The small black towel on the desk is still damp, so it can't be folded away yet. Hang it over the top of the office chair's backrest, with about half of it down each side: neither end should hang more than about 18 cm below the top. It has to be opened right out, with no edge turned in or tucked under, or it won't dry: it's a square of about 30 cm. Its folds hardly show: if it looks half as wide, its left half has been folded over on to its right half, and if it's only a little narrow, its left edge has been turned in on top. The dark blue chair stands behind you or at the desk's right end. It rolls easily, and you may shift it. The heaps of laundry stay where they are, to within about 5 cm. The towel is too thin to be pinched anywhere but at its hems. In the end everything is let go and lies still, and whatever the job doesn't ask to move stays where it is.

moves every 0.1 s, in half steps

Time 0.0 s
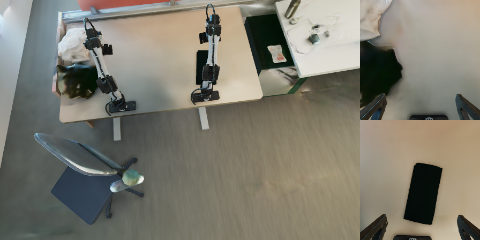C568 R539825526493588546599501512093 L365827507497590544600498510093

R514528498493504493460
R531554495486508488460
R550594491475514478460
R560612489470518471479
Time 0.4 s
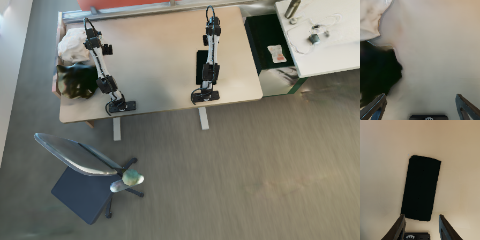C568 R542836525499593537600497509040 L365827507497590544600498510093

R566630490465524462488
R570638494464526458500
R559646499464528458500
R548650503466528458500
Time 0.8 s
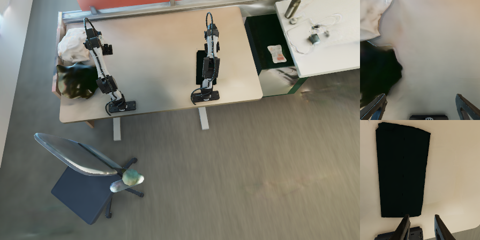C568 R550860522519597513598480502034 L365827507497590544600498510093

R536640505473524462500
R529632506479524465500
R538612506490518472500
R548598503495516479500
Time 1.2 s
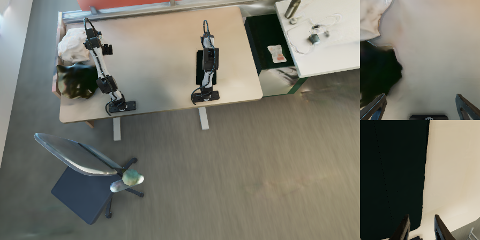C568 R554883522533594497594467499034 L365827507497590544600498510093

R550578501502510486500
R552570504504508488500
R536562505503502492500
R521558505501500494500
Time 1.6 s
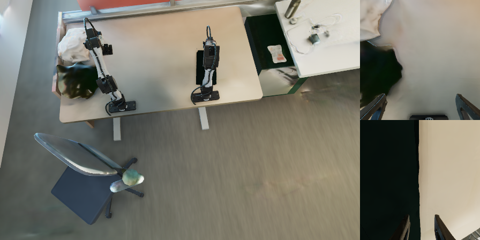C568 R560895522537593497593463494034 L365827507497590544600498510093

R509546505
R508536501
R507524497
R505520495
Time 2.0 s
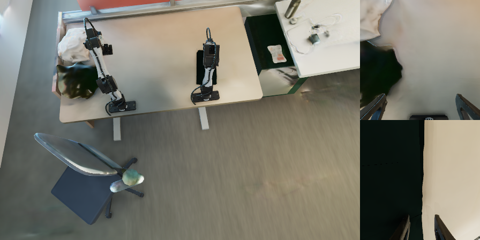C568 R560898523538593499592462494034 L365827507497590544600498510093

R503518492
R503516490
R501516490494500499500
R501516490494500499500
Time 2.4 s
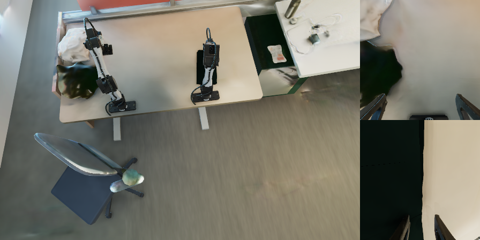C568 R561898523538592499592462494034 L365827507497590544600498510093

R502516488494500499500
R500514488494500501500
R500514488494500501500
R500514488494500501500
R500514488494500501500
R500514488494500501500
R500514488494500501500
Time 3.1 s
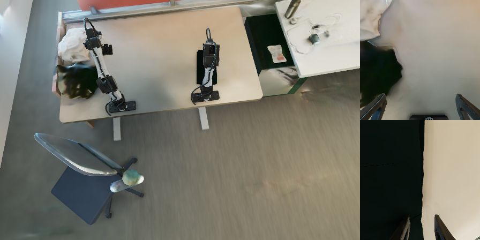C568 R561898523539592499592461494034 L365827507497590544600498510093

R500516488494500501466
R500518488494500501466
R500516488494500501486
R494514485493500503492
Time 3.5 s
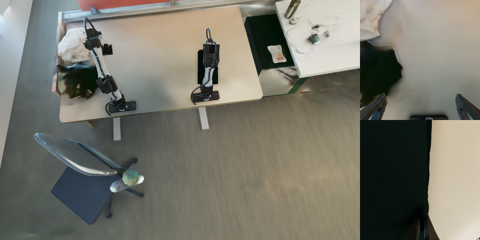C568 R562899524540592500591460493009 L365827507497590544600498510093

R494512485493500505492
R494510485493500505492
R494510485491500505492
R494510485493500505492
R494508485493500503492
R494508485493500503492
R496508485493500503492
R496508485493500503492
R496508485493500503492
R494508485493500503492
R494508485493500503492
R496508485493500503492
R496508485493500503492
R492484485493500507492
R490460484494500513492
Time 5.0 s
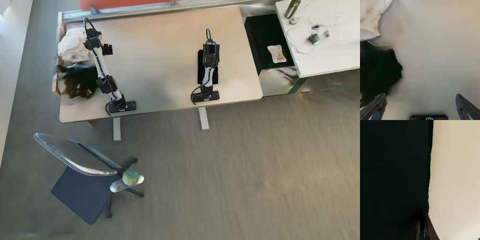C568 R562899524540592500591460494009 L365827507497590544600498510093

R478432487493500519492
R466408487496500526492
R453398493498500524492
R444400496502500525492
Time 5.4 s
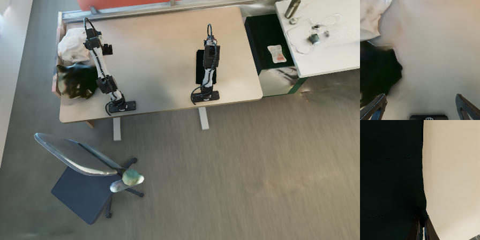C568 R558891524529596498595471494009 L365827507497590544600498510093

R457428492500500516492
R470452487499500510492
R486466486
R493466491
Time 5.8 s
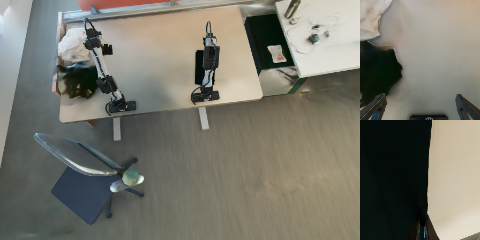C568 R554887523524597496597476496009 L365827507497590544600498510093

R494466497
R496466499506502501492
R498470502506502501492
R497478504
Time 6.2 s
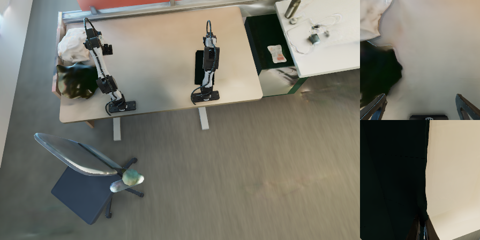C568 R553884522523597497597477495009 L365827507497590544600498510093

R499490504
hold
hold
hold
R485478504
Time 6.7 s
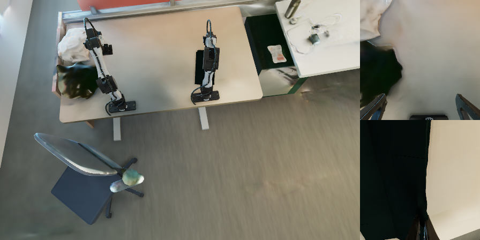C568 R553883523523597497597477494009 L365827507497590544600498510093

R471454508
R440426511
R420412506
R397416497
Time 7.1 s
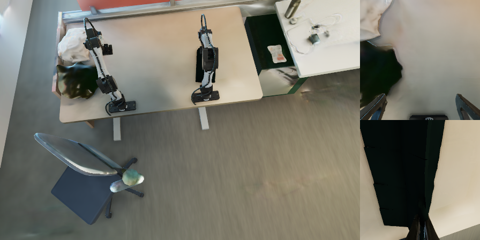C568 R542871527523597502597477497009 L365827507497590544600498510093

R387430487492508501492
R377456484490510500492
R375478483486512500492
R373510487486512500492
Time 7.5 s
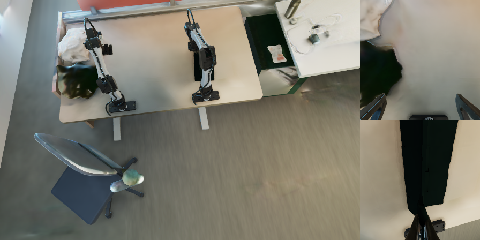C568 R520860528521598504598479499009 L365827507497590544600498510093

R372528491488512498492
R373550495490510497492
R375562499493510495492
R384582503493508493492
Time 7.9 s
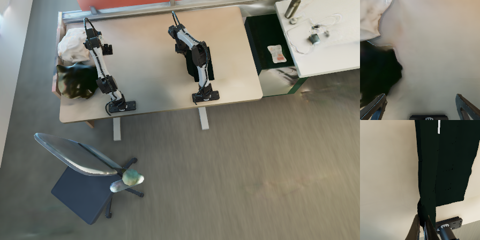C568 R498866527522598500598478500009 L365827507497590544600498510093

R392596506495506491492
R400608507499502492492
R403612510501500492492
R413606511503498492492
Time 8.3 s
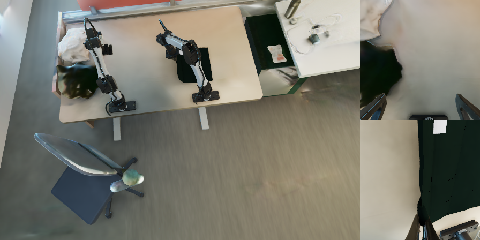C568 R481881526527596498596473503009 L365827507497590544600498510093

R419600514505496493492
R433590514505496493492
R444582512505494493492
R460570512505494493492
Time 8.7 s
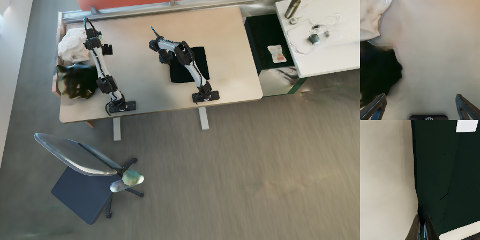C568 R469893526528596499596472506009 L365827507497590544600498510093

R468560511505496493492
R484544512503498492492
R496532512503498492492
R507524509503500492492
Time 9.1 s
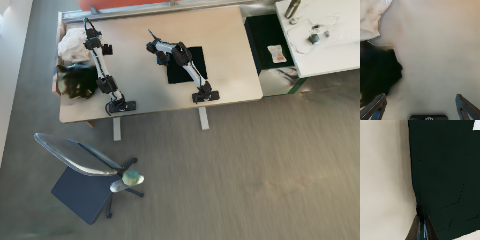C568 R465896526528596500596472507009 L365827507497590544600498510093

R509522507503500492492
R509522507503498492492
R509522507501498492492
R509522505501498492492
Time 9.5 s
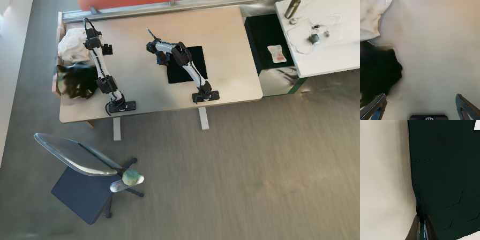C568 R466897527529596501595471507009 L365827507497590544600498510093

R508518503
R506508503
hold
hold
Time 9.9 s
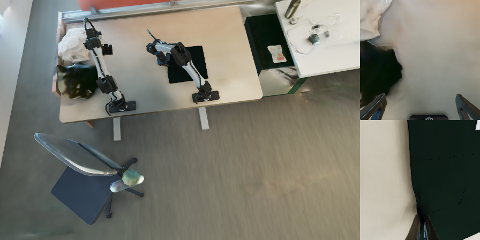C568 R466899528531595502595468507009 L365827507497590544600498510093

hold
hold
hold
R500502498498500500531 L500500500500500500460
R500500498498500502531 L500500500500500500460
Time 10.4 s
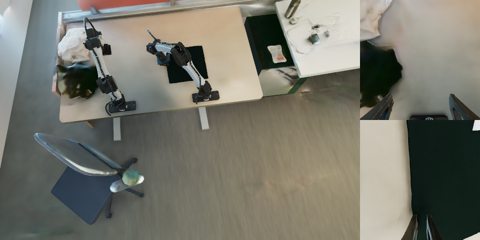C568 R466899528532595502595468507026 L365827507497590544600498510066

R500500498498500502523 L500500500500500500465
L500500500500500500486
L500500500500500500492
R499500496
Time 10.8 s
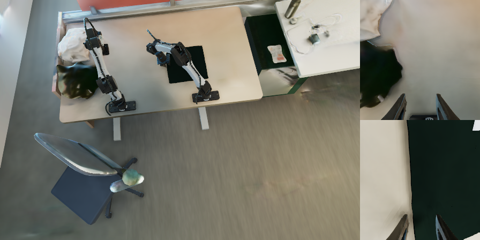C568 R466899528532595502595468507038 L365827507497590544600498510041

hold
hold
R503480496 L525514506
R504458499 L551528510498500498500
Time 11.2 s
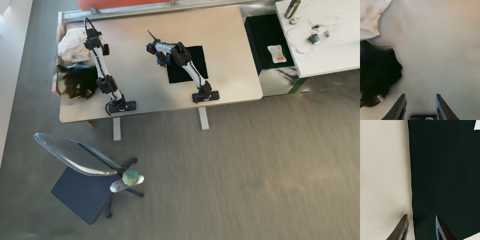C568 R466899527531595502595469508038 L367829507498590543600498509041

R516422500 L588546517496498497500
R526384502 L604548524501494496500
R556350506 L615552529503490496500
R582326508 L616558534505484497500
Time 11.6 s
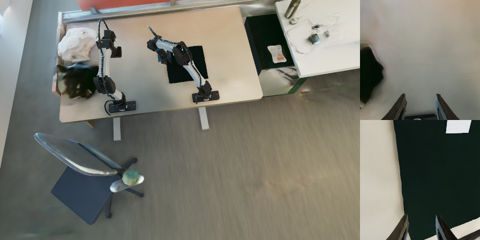C568 R470888528532595500595468508038 L386840509502593537600497502041

R606320508507500505500 L619560540505480495500
R618328508509498505500 L621566544503478494500
R625342503519492509500 L620572548503478494500
R632356496525488512500 L622576547503480492500
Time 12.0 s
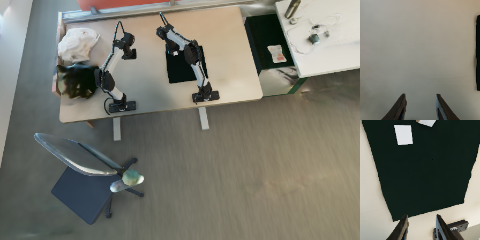C568 R487864531525597506597475505038 L408852513503594534600496503041

R637366492532486517500 L623576545503480492500
R632370497537484522500 L625574545503482492500
R627378501541484524500 L629576546503484492500
R621388502541482524500 L631574546503486492500
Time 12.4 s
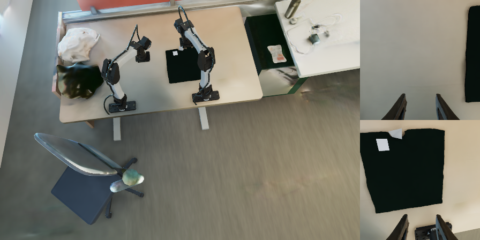C568 R510844528514597522599485504038 L429868517503595530600495506041

R611404500537482522500 L634566548505486491500
R600416497533480521500 L636560551508486489500
R585428499531478521500 L627560545508488489500
R575436497530478519500 L615564542505488491500
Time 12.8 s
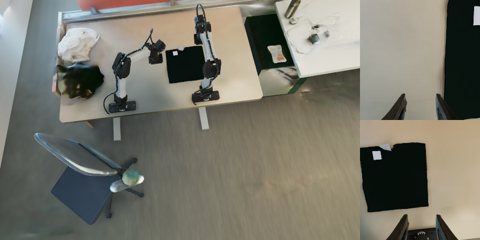C568 R531833527504594535600494503038 L449881522505596529599492508041

R559444499528478516500 L598564535505490493500
R549448499526478516500 L588564533505492495500
R519458505523480511500 L565564526507492497500
R499464508519482507500 L547562521507494497500
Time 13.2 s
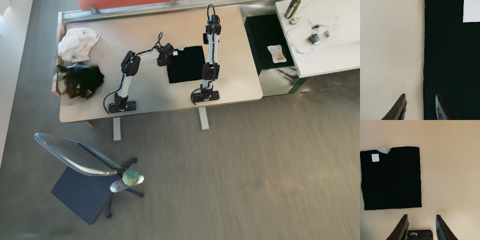C568 R541830525498592539600500506038 L462893525506596529599490510041

R482466509519484505500 L526556516506494499500
R484466510518488505500 L514552514506494499500
R489466508518492503500 L507544509504496501500
R491466509518496503500 L499544504
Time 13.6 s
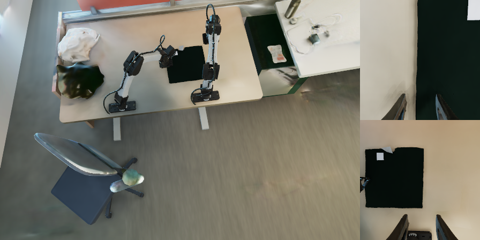C568 R540829525494591541599501512038 L465899527508595531599488511041

R495470507516498502500 L498532502
R497478508512500502500 L496526499
R499490506506500501500 L493526495
R501500506 L491526495497498506500
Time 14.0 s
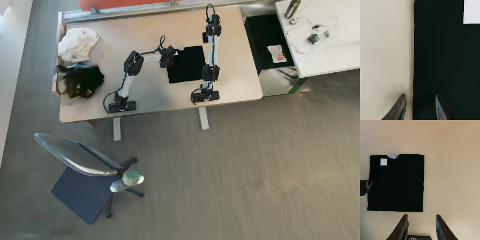C568 R539825526493588547599501513038 L466899528509594533598487511041

R502504502 L491526493497498506500
R502504502 L491528493497498508500
R500504500 L489526492497498508500
R500504500 L489526492495498505500
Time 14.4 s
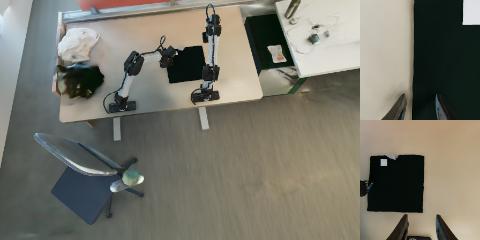C568 R539825526493588547599501513038 L466899528508594534599487511041

R502504500 L489526492495498505500
R502504500 L491526491493500505500
L491526491493500505500
L491526491493500503500
L491526491493500503500
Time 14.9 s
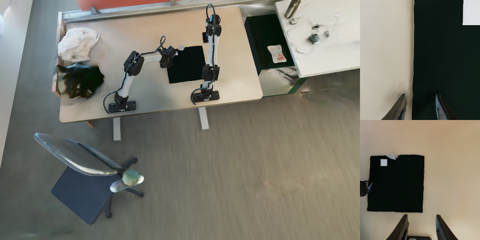C568 R539825526493588547599501513038 L466899528508594534599487511041

L491520491493500505460
L494514489493500503460
L492512487491500505482
L492512485490502502493
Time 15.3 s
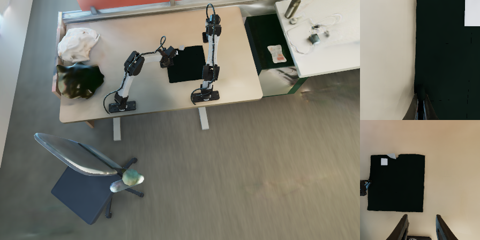C568 R539825526493588547599501513038 L466900529507593536599487512009

L492510485490502502493
L492510483490502502493
L494510483490502502493
L494510483490502502493
L492510485491502503493
L492510483491502503493
L492508485491502503493
L492508485491502503493
L492508485491502503493
L492508485491502503493
L492508485491502503493
L496490485491502503493
L498470486491502503493
L504448486492500499493
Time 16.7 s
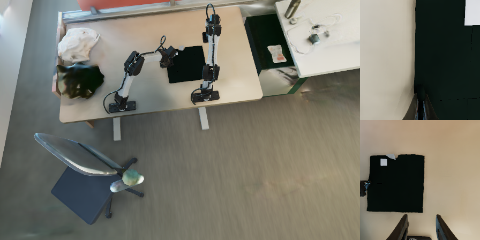C568 R539825526493588546599501513038 L465899528506594533599489512009

L509426493497500491493
L514400502504498472493
L519374511511496453493
L520340515519494428493
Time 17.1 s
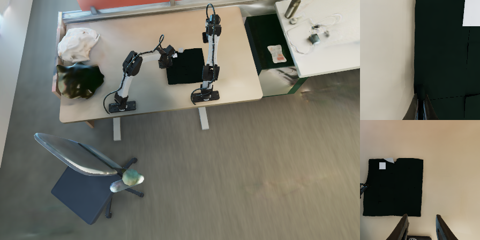C568 R539825526493588546599501513038 L464895523512596525598485513009

L524312530528490409493
L530290541533488400493
L538276546538490396493
L538278542536492410493
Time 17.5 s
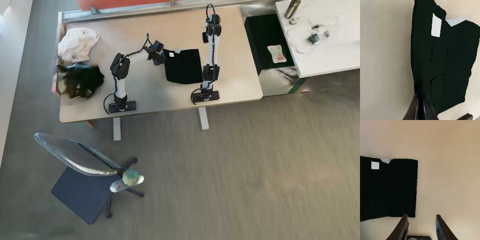C568 R539825526493588546599501513038 L462877523543585531584450519008

L531286537533494426493
L528302532531498442493
L518316527527498454493
L516344527528498464493
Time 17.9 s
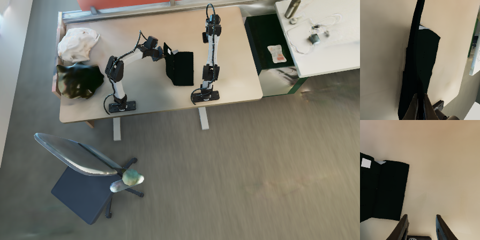C568 R539825526493588546599501513038 L463862525559574533572433520009

L515364524529498470493
L511386522528498476493
L509394524527496480493
L509396524527496480493
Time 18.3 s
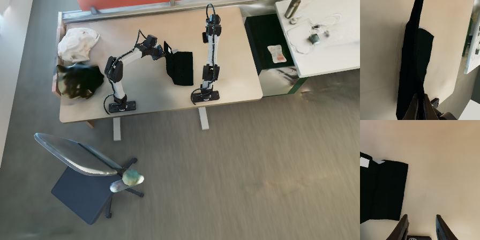C568 R539825526493588546599501513038 L464859524561572533570431520009

L509396524527496480493
L507402523527498482493
L507422521522498485493
L504456517516498490493
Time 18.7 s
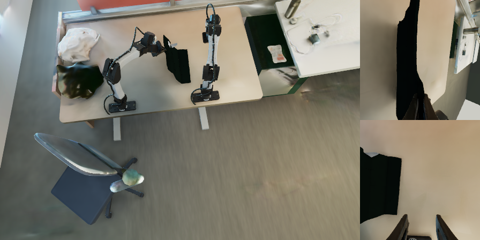C568 R539825526493588546599501513038 L465846527566563541564424513009

L502488510507498497493
L501506504
L500510502
L498512500
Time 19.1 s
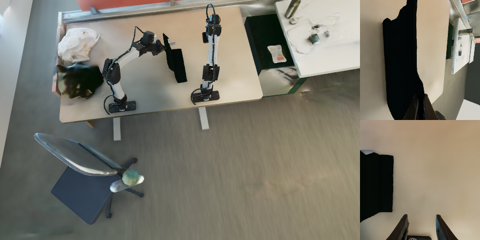C568 R539825526493588546599501513038 L465844527567561542562423512009

L498512500
L500510500
L500510500
L500510500
L500510500
L500510500
L500510500
L504514499499502482493
L508518499499504464493
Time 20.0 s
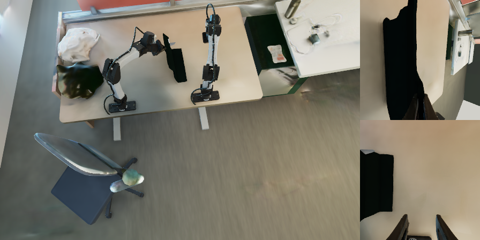C568 R539825526493588546599501513038 L465848528568560543561422513009

L498496500505500440493
L496444499516496418493
L498364502533488402493
L499308504546482396493
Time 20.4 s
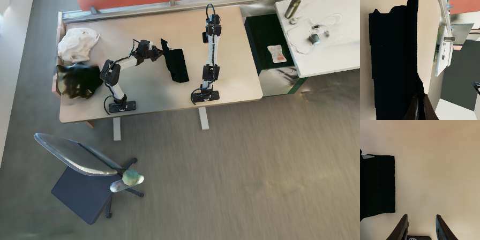C568 R539825526493588546599501513038 L461853528578539549535408517009

L478276513551468401493
L450270521548454408493
L411282537540444433493
L383300551533438452493
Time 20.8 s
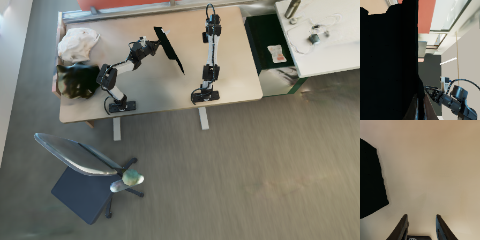C568 R539825526493588546599501513038 L454827532572499569497400501009

L360324556525436469493
L350336558519436479493
L344356545512438488493
L343376533505440493493
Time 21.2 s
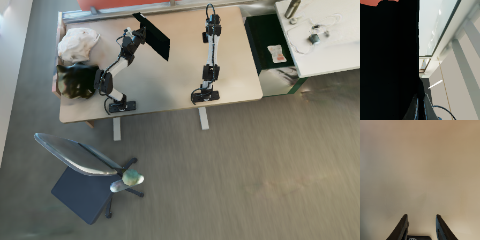C568 R539825526493588546599501513038 L431803541545484588488401488009

L339394524501442496493
L337404520496442497493
L332416515496442499493
L331422509494444501493
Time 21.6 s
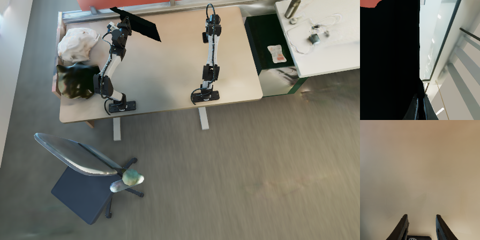C568 R539825526493588546599501513038 L404789547514483598490402484009

L331426497496444501493
L332424489496446501493
L336426475498446502493
L337428468497448504493
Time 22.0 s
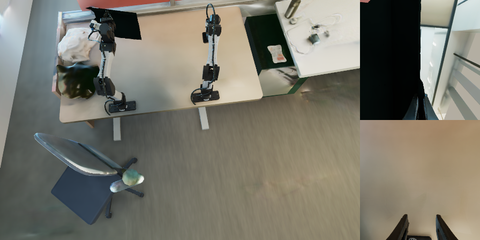C568 R539825526493588546599501513038 L376777546483483597494402482009

L340436460495448503493
L341442454493448503493
L347444439493448503493
L351444427495448503493
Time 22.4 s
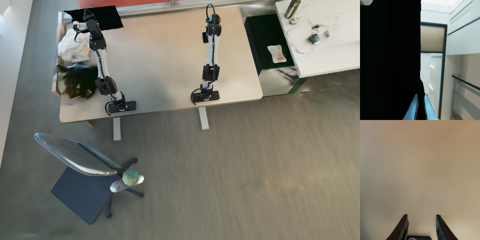C568 R539825526493588546599501513038 L348766538455483588500402481009

L359444414495448503493
L364444407495448503493
L372448396495448503493
L375452388493448503493
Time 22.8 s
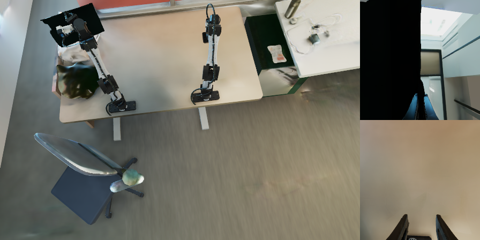C568 R539825526493588546599501513038 L324757523430482570506402481009

L383456377494448501493
L388456372494446501493
L399462364494446501493
L408464359492446501493
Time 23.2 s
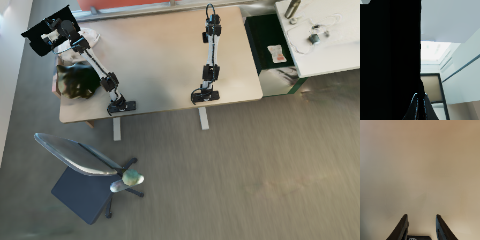C568 R539825526493588546599501513038 L304749501412481544512402483009

L417468350492446499493
L426468345494446499493
L439472341494446499493
L449474339494446499493
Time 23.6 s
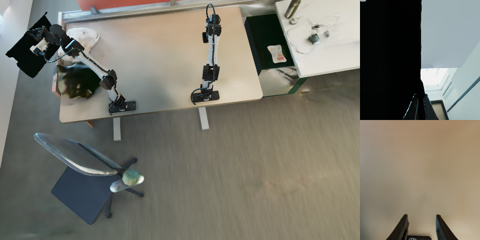C568 R539825526493588546599501513038 L290744475403481513517402488009

L464474335494446499493
L475474330494446499493
L491474329494446499493
L501474328496446499493
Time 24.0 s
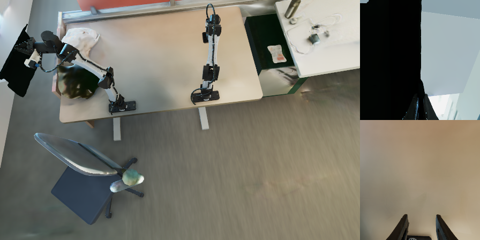C568 R539825526493588546599501513038 L285739445404480481521402494009

L515478330496446499493
L523480332496446499493
L537484334494446497493
L547482335494446497493
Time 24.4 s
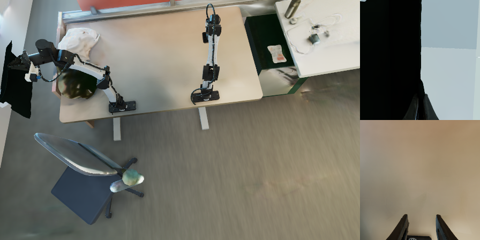C568 R539825526493588546599501513038 L288736415415479451523403501009

L562486341494448497493
L574490345496448497493
L584496355497448495493
L594494360497450495493
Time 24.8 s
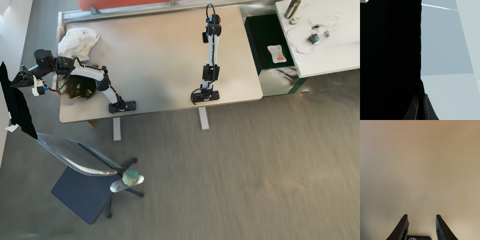C568 R539825526493588546599501513038 L300734388435479427522403509009

L598494375496454497493
L598494387496456497493
L591492408494462499493
L585492420494466499493
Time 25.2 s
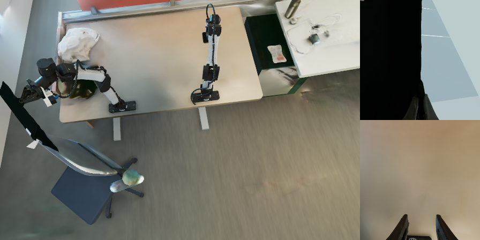C568 R539825526493588546599501513038 L317734367457478412519403515009

L579490433492470501493
L575488445492474501493
L564488461492480501493
L562480475490484502493
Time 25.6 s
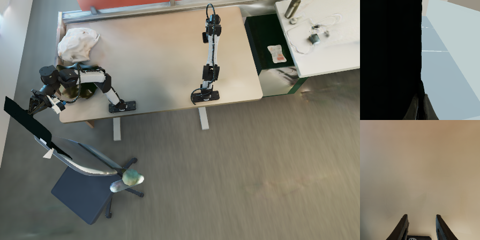C568 R539825526493588546599501513038 L328736355473478406516403518009

L541478494490492502493
L525476510492500501493
L513474522492504501493
L511474524492504501493
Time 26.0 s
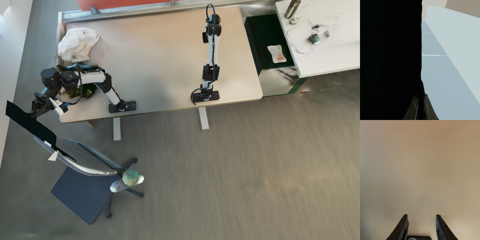C568 R539825526493588546599501513038 L331736353477478405515403519009

L509476522492504501493
L509476522492504501493
L509476522492504501493
L508480517494504501493
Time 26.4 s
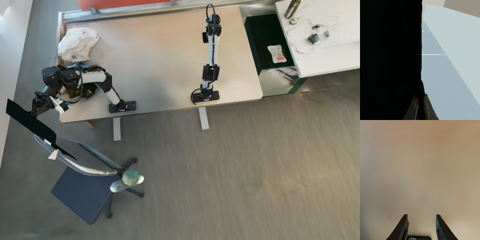C568 R539825526493588546599501513038 L332734354476475406516404521009

L502488510
L497496504
L496504497
L496504497
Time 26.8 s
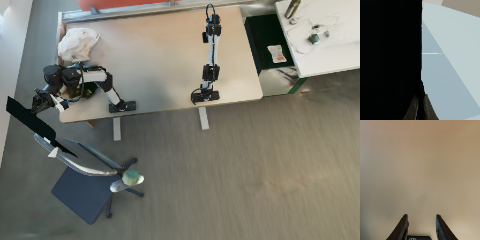C568 R539825526493588546599501513038 L332732356475474407516404523009

L496504497
L498504498
L498504498
L498504498
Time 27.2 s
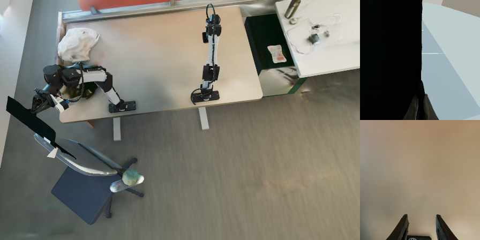C568 R539825526493588546599501513038 L332732356475474407516404523009

L498504498
L498504498
L498504498
L498504498
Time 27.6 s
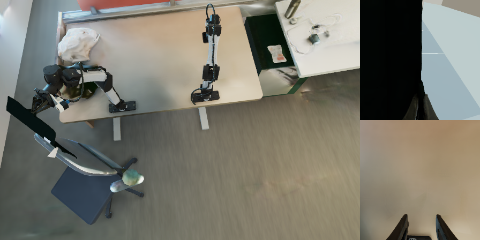C568 R539825526493588546599501513038 L332732356475474407516404523009

L499504496
L499504496
L498504498
L498504498
L498504498
L498504498
L485502478495500503493
L472498457491500507493
L455502437486500510493
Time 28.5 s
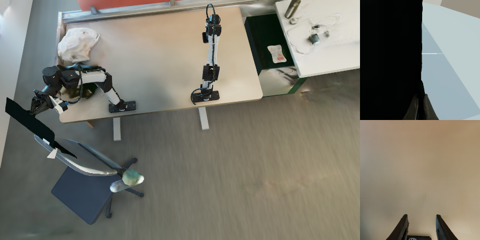C568 R539825526493588546599501513038 L331733353476472407518405524009

L447504423484500510493
L445512423484502510493
L450512428484502510493
L460516441484502510493
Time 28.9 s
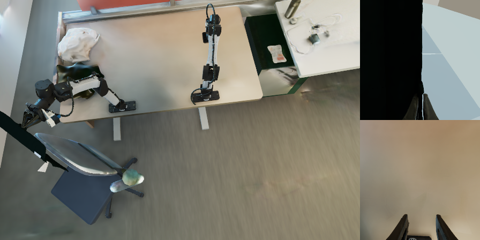C568 R539825526493588546599501513038 L321738340477468408519406528009

L467520449484502512493
L477540466491502507493
L487554478495502503493
L497564493502502500493
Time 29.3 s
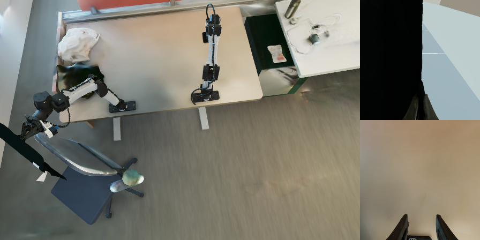C568 R539825526493588546599501513038 L314752331475471407517405525008

L514552512502502500493
L530540531500500502493
L537542540502500502493
L541558549504500501493
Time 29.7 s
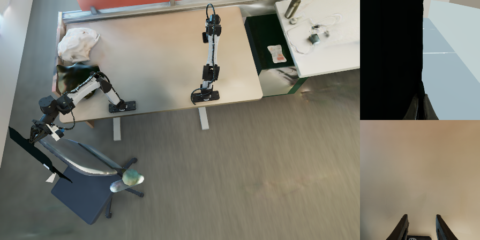C568 R539825526493588546599501513038 L316767333474480406511402518008

L543572553508500499493
L551574566510500498493
L558568573510500498493
L566556587510498500493
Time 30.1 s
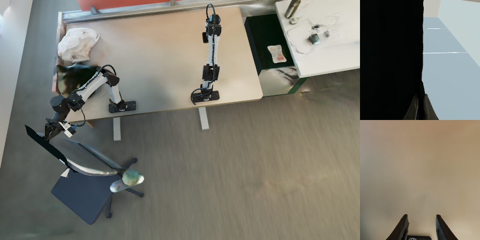C568 R539825526493588546599501513038 L324784342472490404505401509009

L567552595512498498493
L565560593515498494493
L564576586520496491493
L558600573522496489493
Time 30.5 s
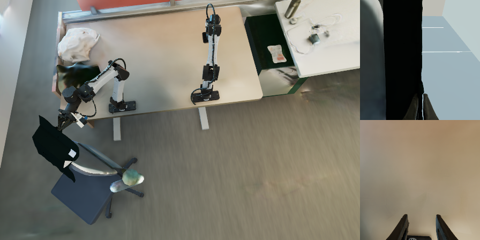C568 R539825526493588546599501513038 L334792358471495404503400504008

L549618564524496487493
L533634539527496484493
L517640519527494482493
L504640499520494487493
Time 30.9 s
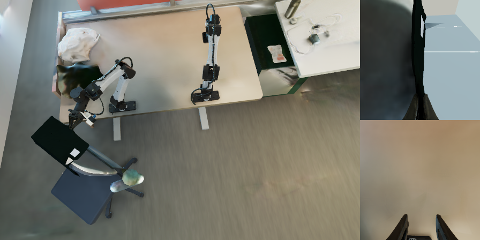C568 R539825526493588546599501513038 L338812365471509405494400492008

L498640488513494492493
L490618474497496504493
L483588465483496516493
L478560460481496519493
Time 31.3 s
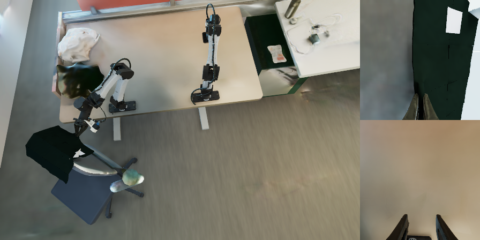C568 R539825526493588546599501513038 L336837362472517405489402486009

L478532458479496521493
L480500461477498521493
L483492463479498519493
L491482476482498515493
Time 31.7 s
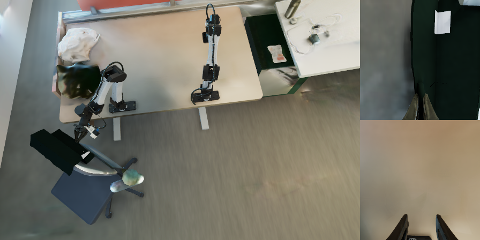C568 R539825526493588546599501513038 L332844356472510404494401491009

L498476488486498512493
L503474494489498508493
L505482497493498505493
L505490497495498503493
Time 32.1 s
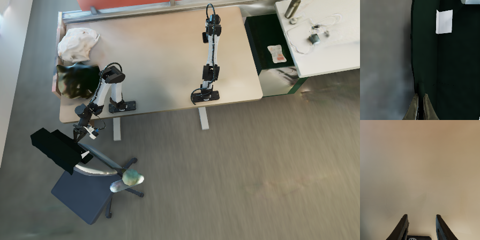C568 R539825526493588546599501513038 L331842355472505404498400495009

L505492497
L505496497
L504500499
hold
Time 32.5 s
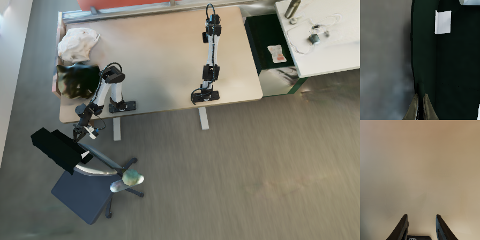C568 R539825526493588546599501513038 L332841355473503404499400497009

L502504500
L502504500
L500504500
L500504500
L500504500
L500504500
L500504500
L500504500
L505480509
L511456518
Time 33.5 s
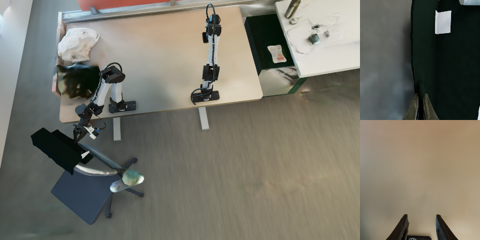C568 R539825526493588546599501513038 L332841355473504404498400496009

L515414522498500502493
L511378520493500505493
L503364509491500507493
L498374500491500503493
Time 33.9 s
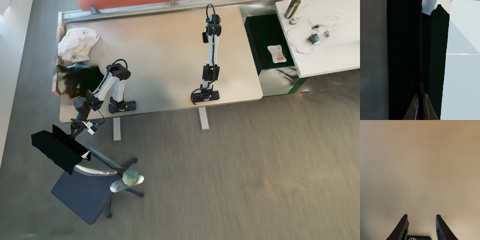C568 R539825526493588546599501513038 L334823357473498404503400501009

L493382495491500503493
L493378493489500504493
L491372495485500508493
L493372495484502510493
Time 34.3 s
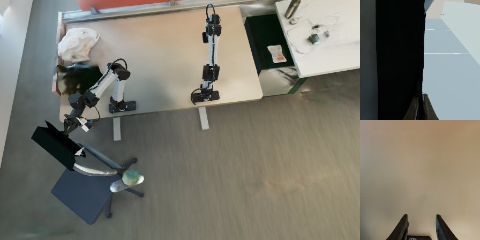C568 R539825526493588546599501513038 L333804356473490404507401508009

L491372493484502512493
L491368491482502513493
L485372478484500512493
L478380468484500510493
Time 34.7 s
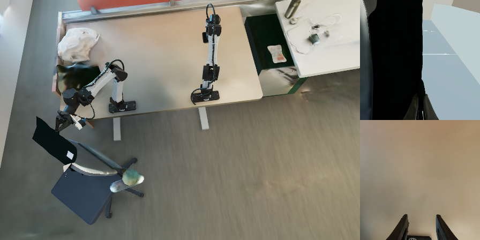C568 R539825526493588546599501513038 L331784353475480405513402517009

L464428454491502503493
L457474447498504498493
L459496449496504501493
L460490454489504508493
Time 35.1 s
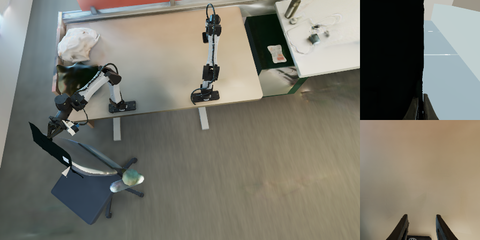C568 R539825526493588546599501513038 L324784343475482405511402516009

L484476485478504515493
L504460515470504522493
L521480537473504520493
L526510544480504515493
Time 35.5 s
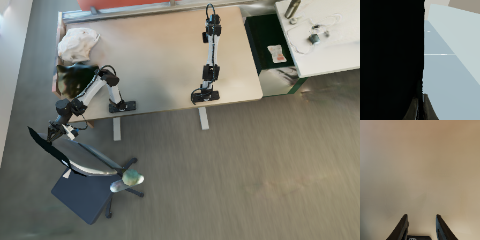C568 R539825526493588546599501513038 L323790341476477406514403521009

L536522558480504515493
L540520569480504515493
L545516576477504517493
L547512576477504517493
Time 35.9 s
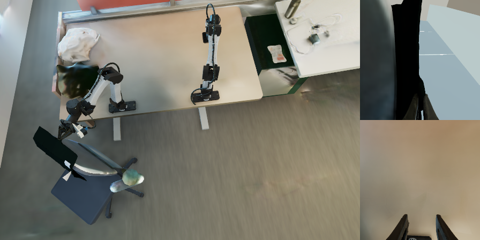C568 R539825526493588546599501513038 L329803348476474406515404523009

L537522566480504515493
L526534554484504514493
L518546541486502512493
L517552537488502512493
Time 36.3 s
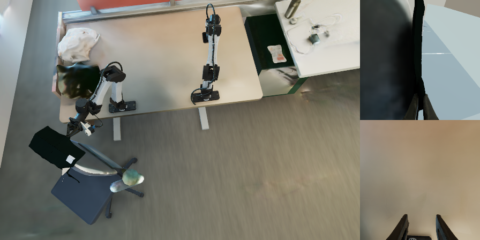C568 R539825526493588546599501513038 L334815355476471407517405525009

L508554517493502507493
L496560501499500504493
L486554488506502499493
L483552481511502496493
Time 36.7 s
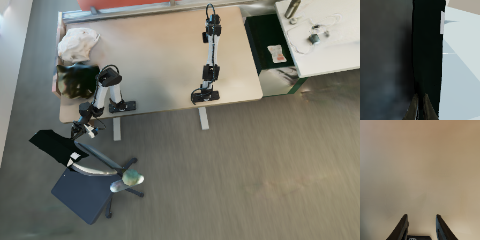C568 R539825526493588546599501513038 L333828355475475406514403522009

L484538483513502496493
L482536485513502496493
L487520490510502500493
L489510492506502501493
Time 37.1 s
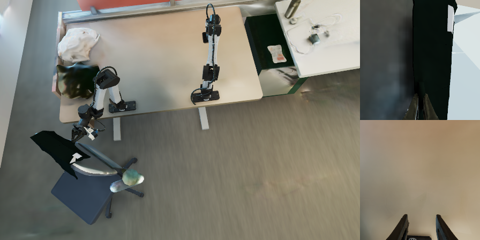C568 R539825526493588546599501513038 L331834353474482405509402516009

L492496497
L492492497
L492492497
L494492497
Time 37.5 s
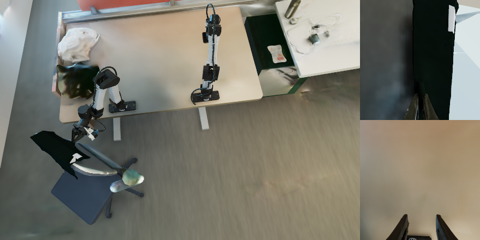C568 R539825526493588546599501513038 L331834353474482405509402516009

L494492497
L494492497
L496494499
hold
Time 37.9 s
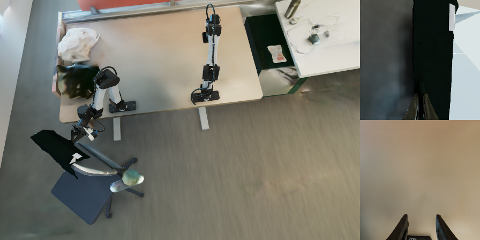C568 R539825526493588546599501513038 L331834352474482405511402515009

hold
hold
hold
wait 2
L500498500500500500540
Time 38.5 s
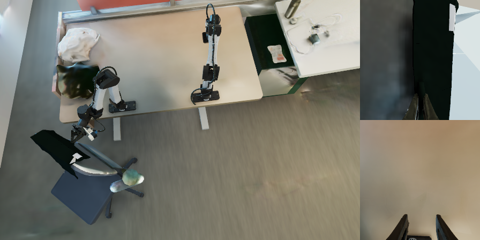C568 R539825526493588546599501513038 L331834352474482405511402515014

L500498500500500500540
L500498500500500500537
L500498500500500500511
L500498502500500500506
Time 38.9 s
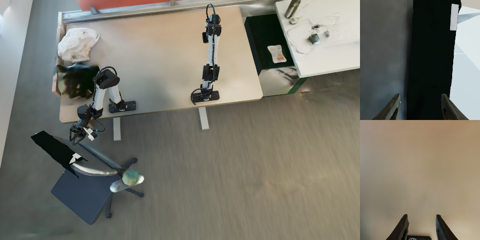C568 R539825526493588546599501513038 L331834352474483405511402515056

L500498502
L502498500
hold
L503498505
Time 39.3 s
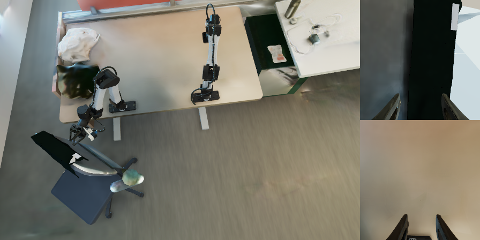C568 R539825526493588546599501513038 L330834352474483405511402515056

L505500509
L515502520502500498500
L524508532507500497500
L535516550518500489500
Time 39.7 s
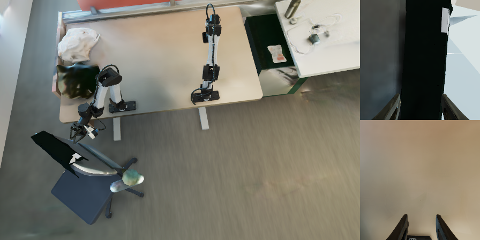C568 R539825526493588546599501513038 L333830355474481405512402516056

L540526559529500480500
L541530563539500471500
L542544559548498465500
L533556549553498459500
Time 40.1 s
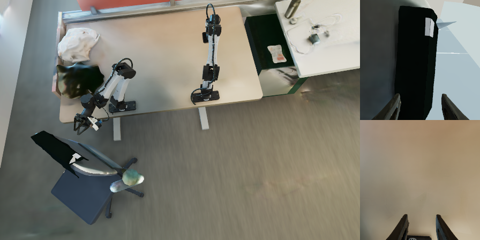C568 R539825526493588546599501513038 L340824366472492404508401507056

L530556543553498457500
L525560534548498461500
L522560526542496464500
L516556517530496472500
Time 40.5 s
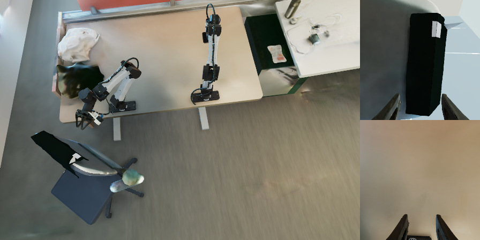C568 R539825526493588546599501513038 L343825372471511405495401489056

L511546508521496481500
L508536503514496488500
L506520501507498493500
L504510499503498496500
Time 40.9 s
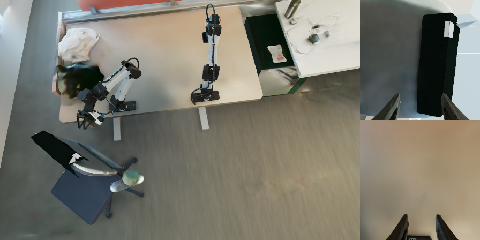C568 R539825526493588546599501513038 L344830373473520406490402483056

L502506498
L502504498
L502504498
L502504498
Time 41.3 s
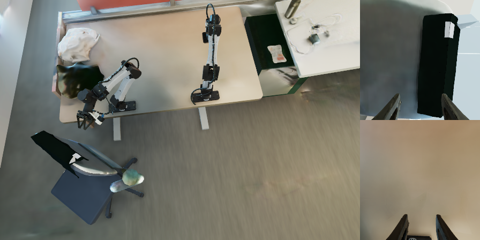C568 R539825526493588546599501513038 L344830373473520406489402482056

L502504498
hold
hold
L498504500
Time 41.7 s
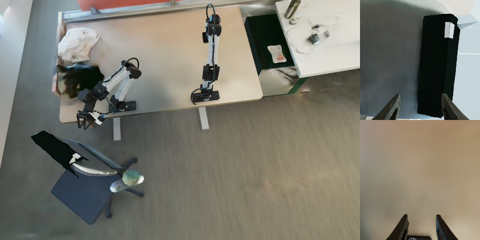C568 R539825526493588546599501513038 L344830373473520406489402482056

hold
hold
hold
hold
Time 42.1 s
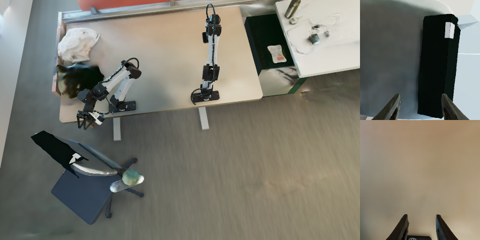C568 R539825526493588546599501513038 L344830373474520406489402482056

hold
hold
hold
hold
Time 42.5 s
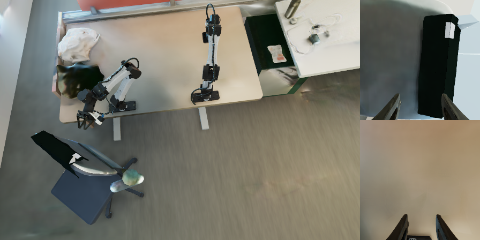C568 R539825526493588546599501513038 L344830373474520406489402482056

done
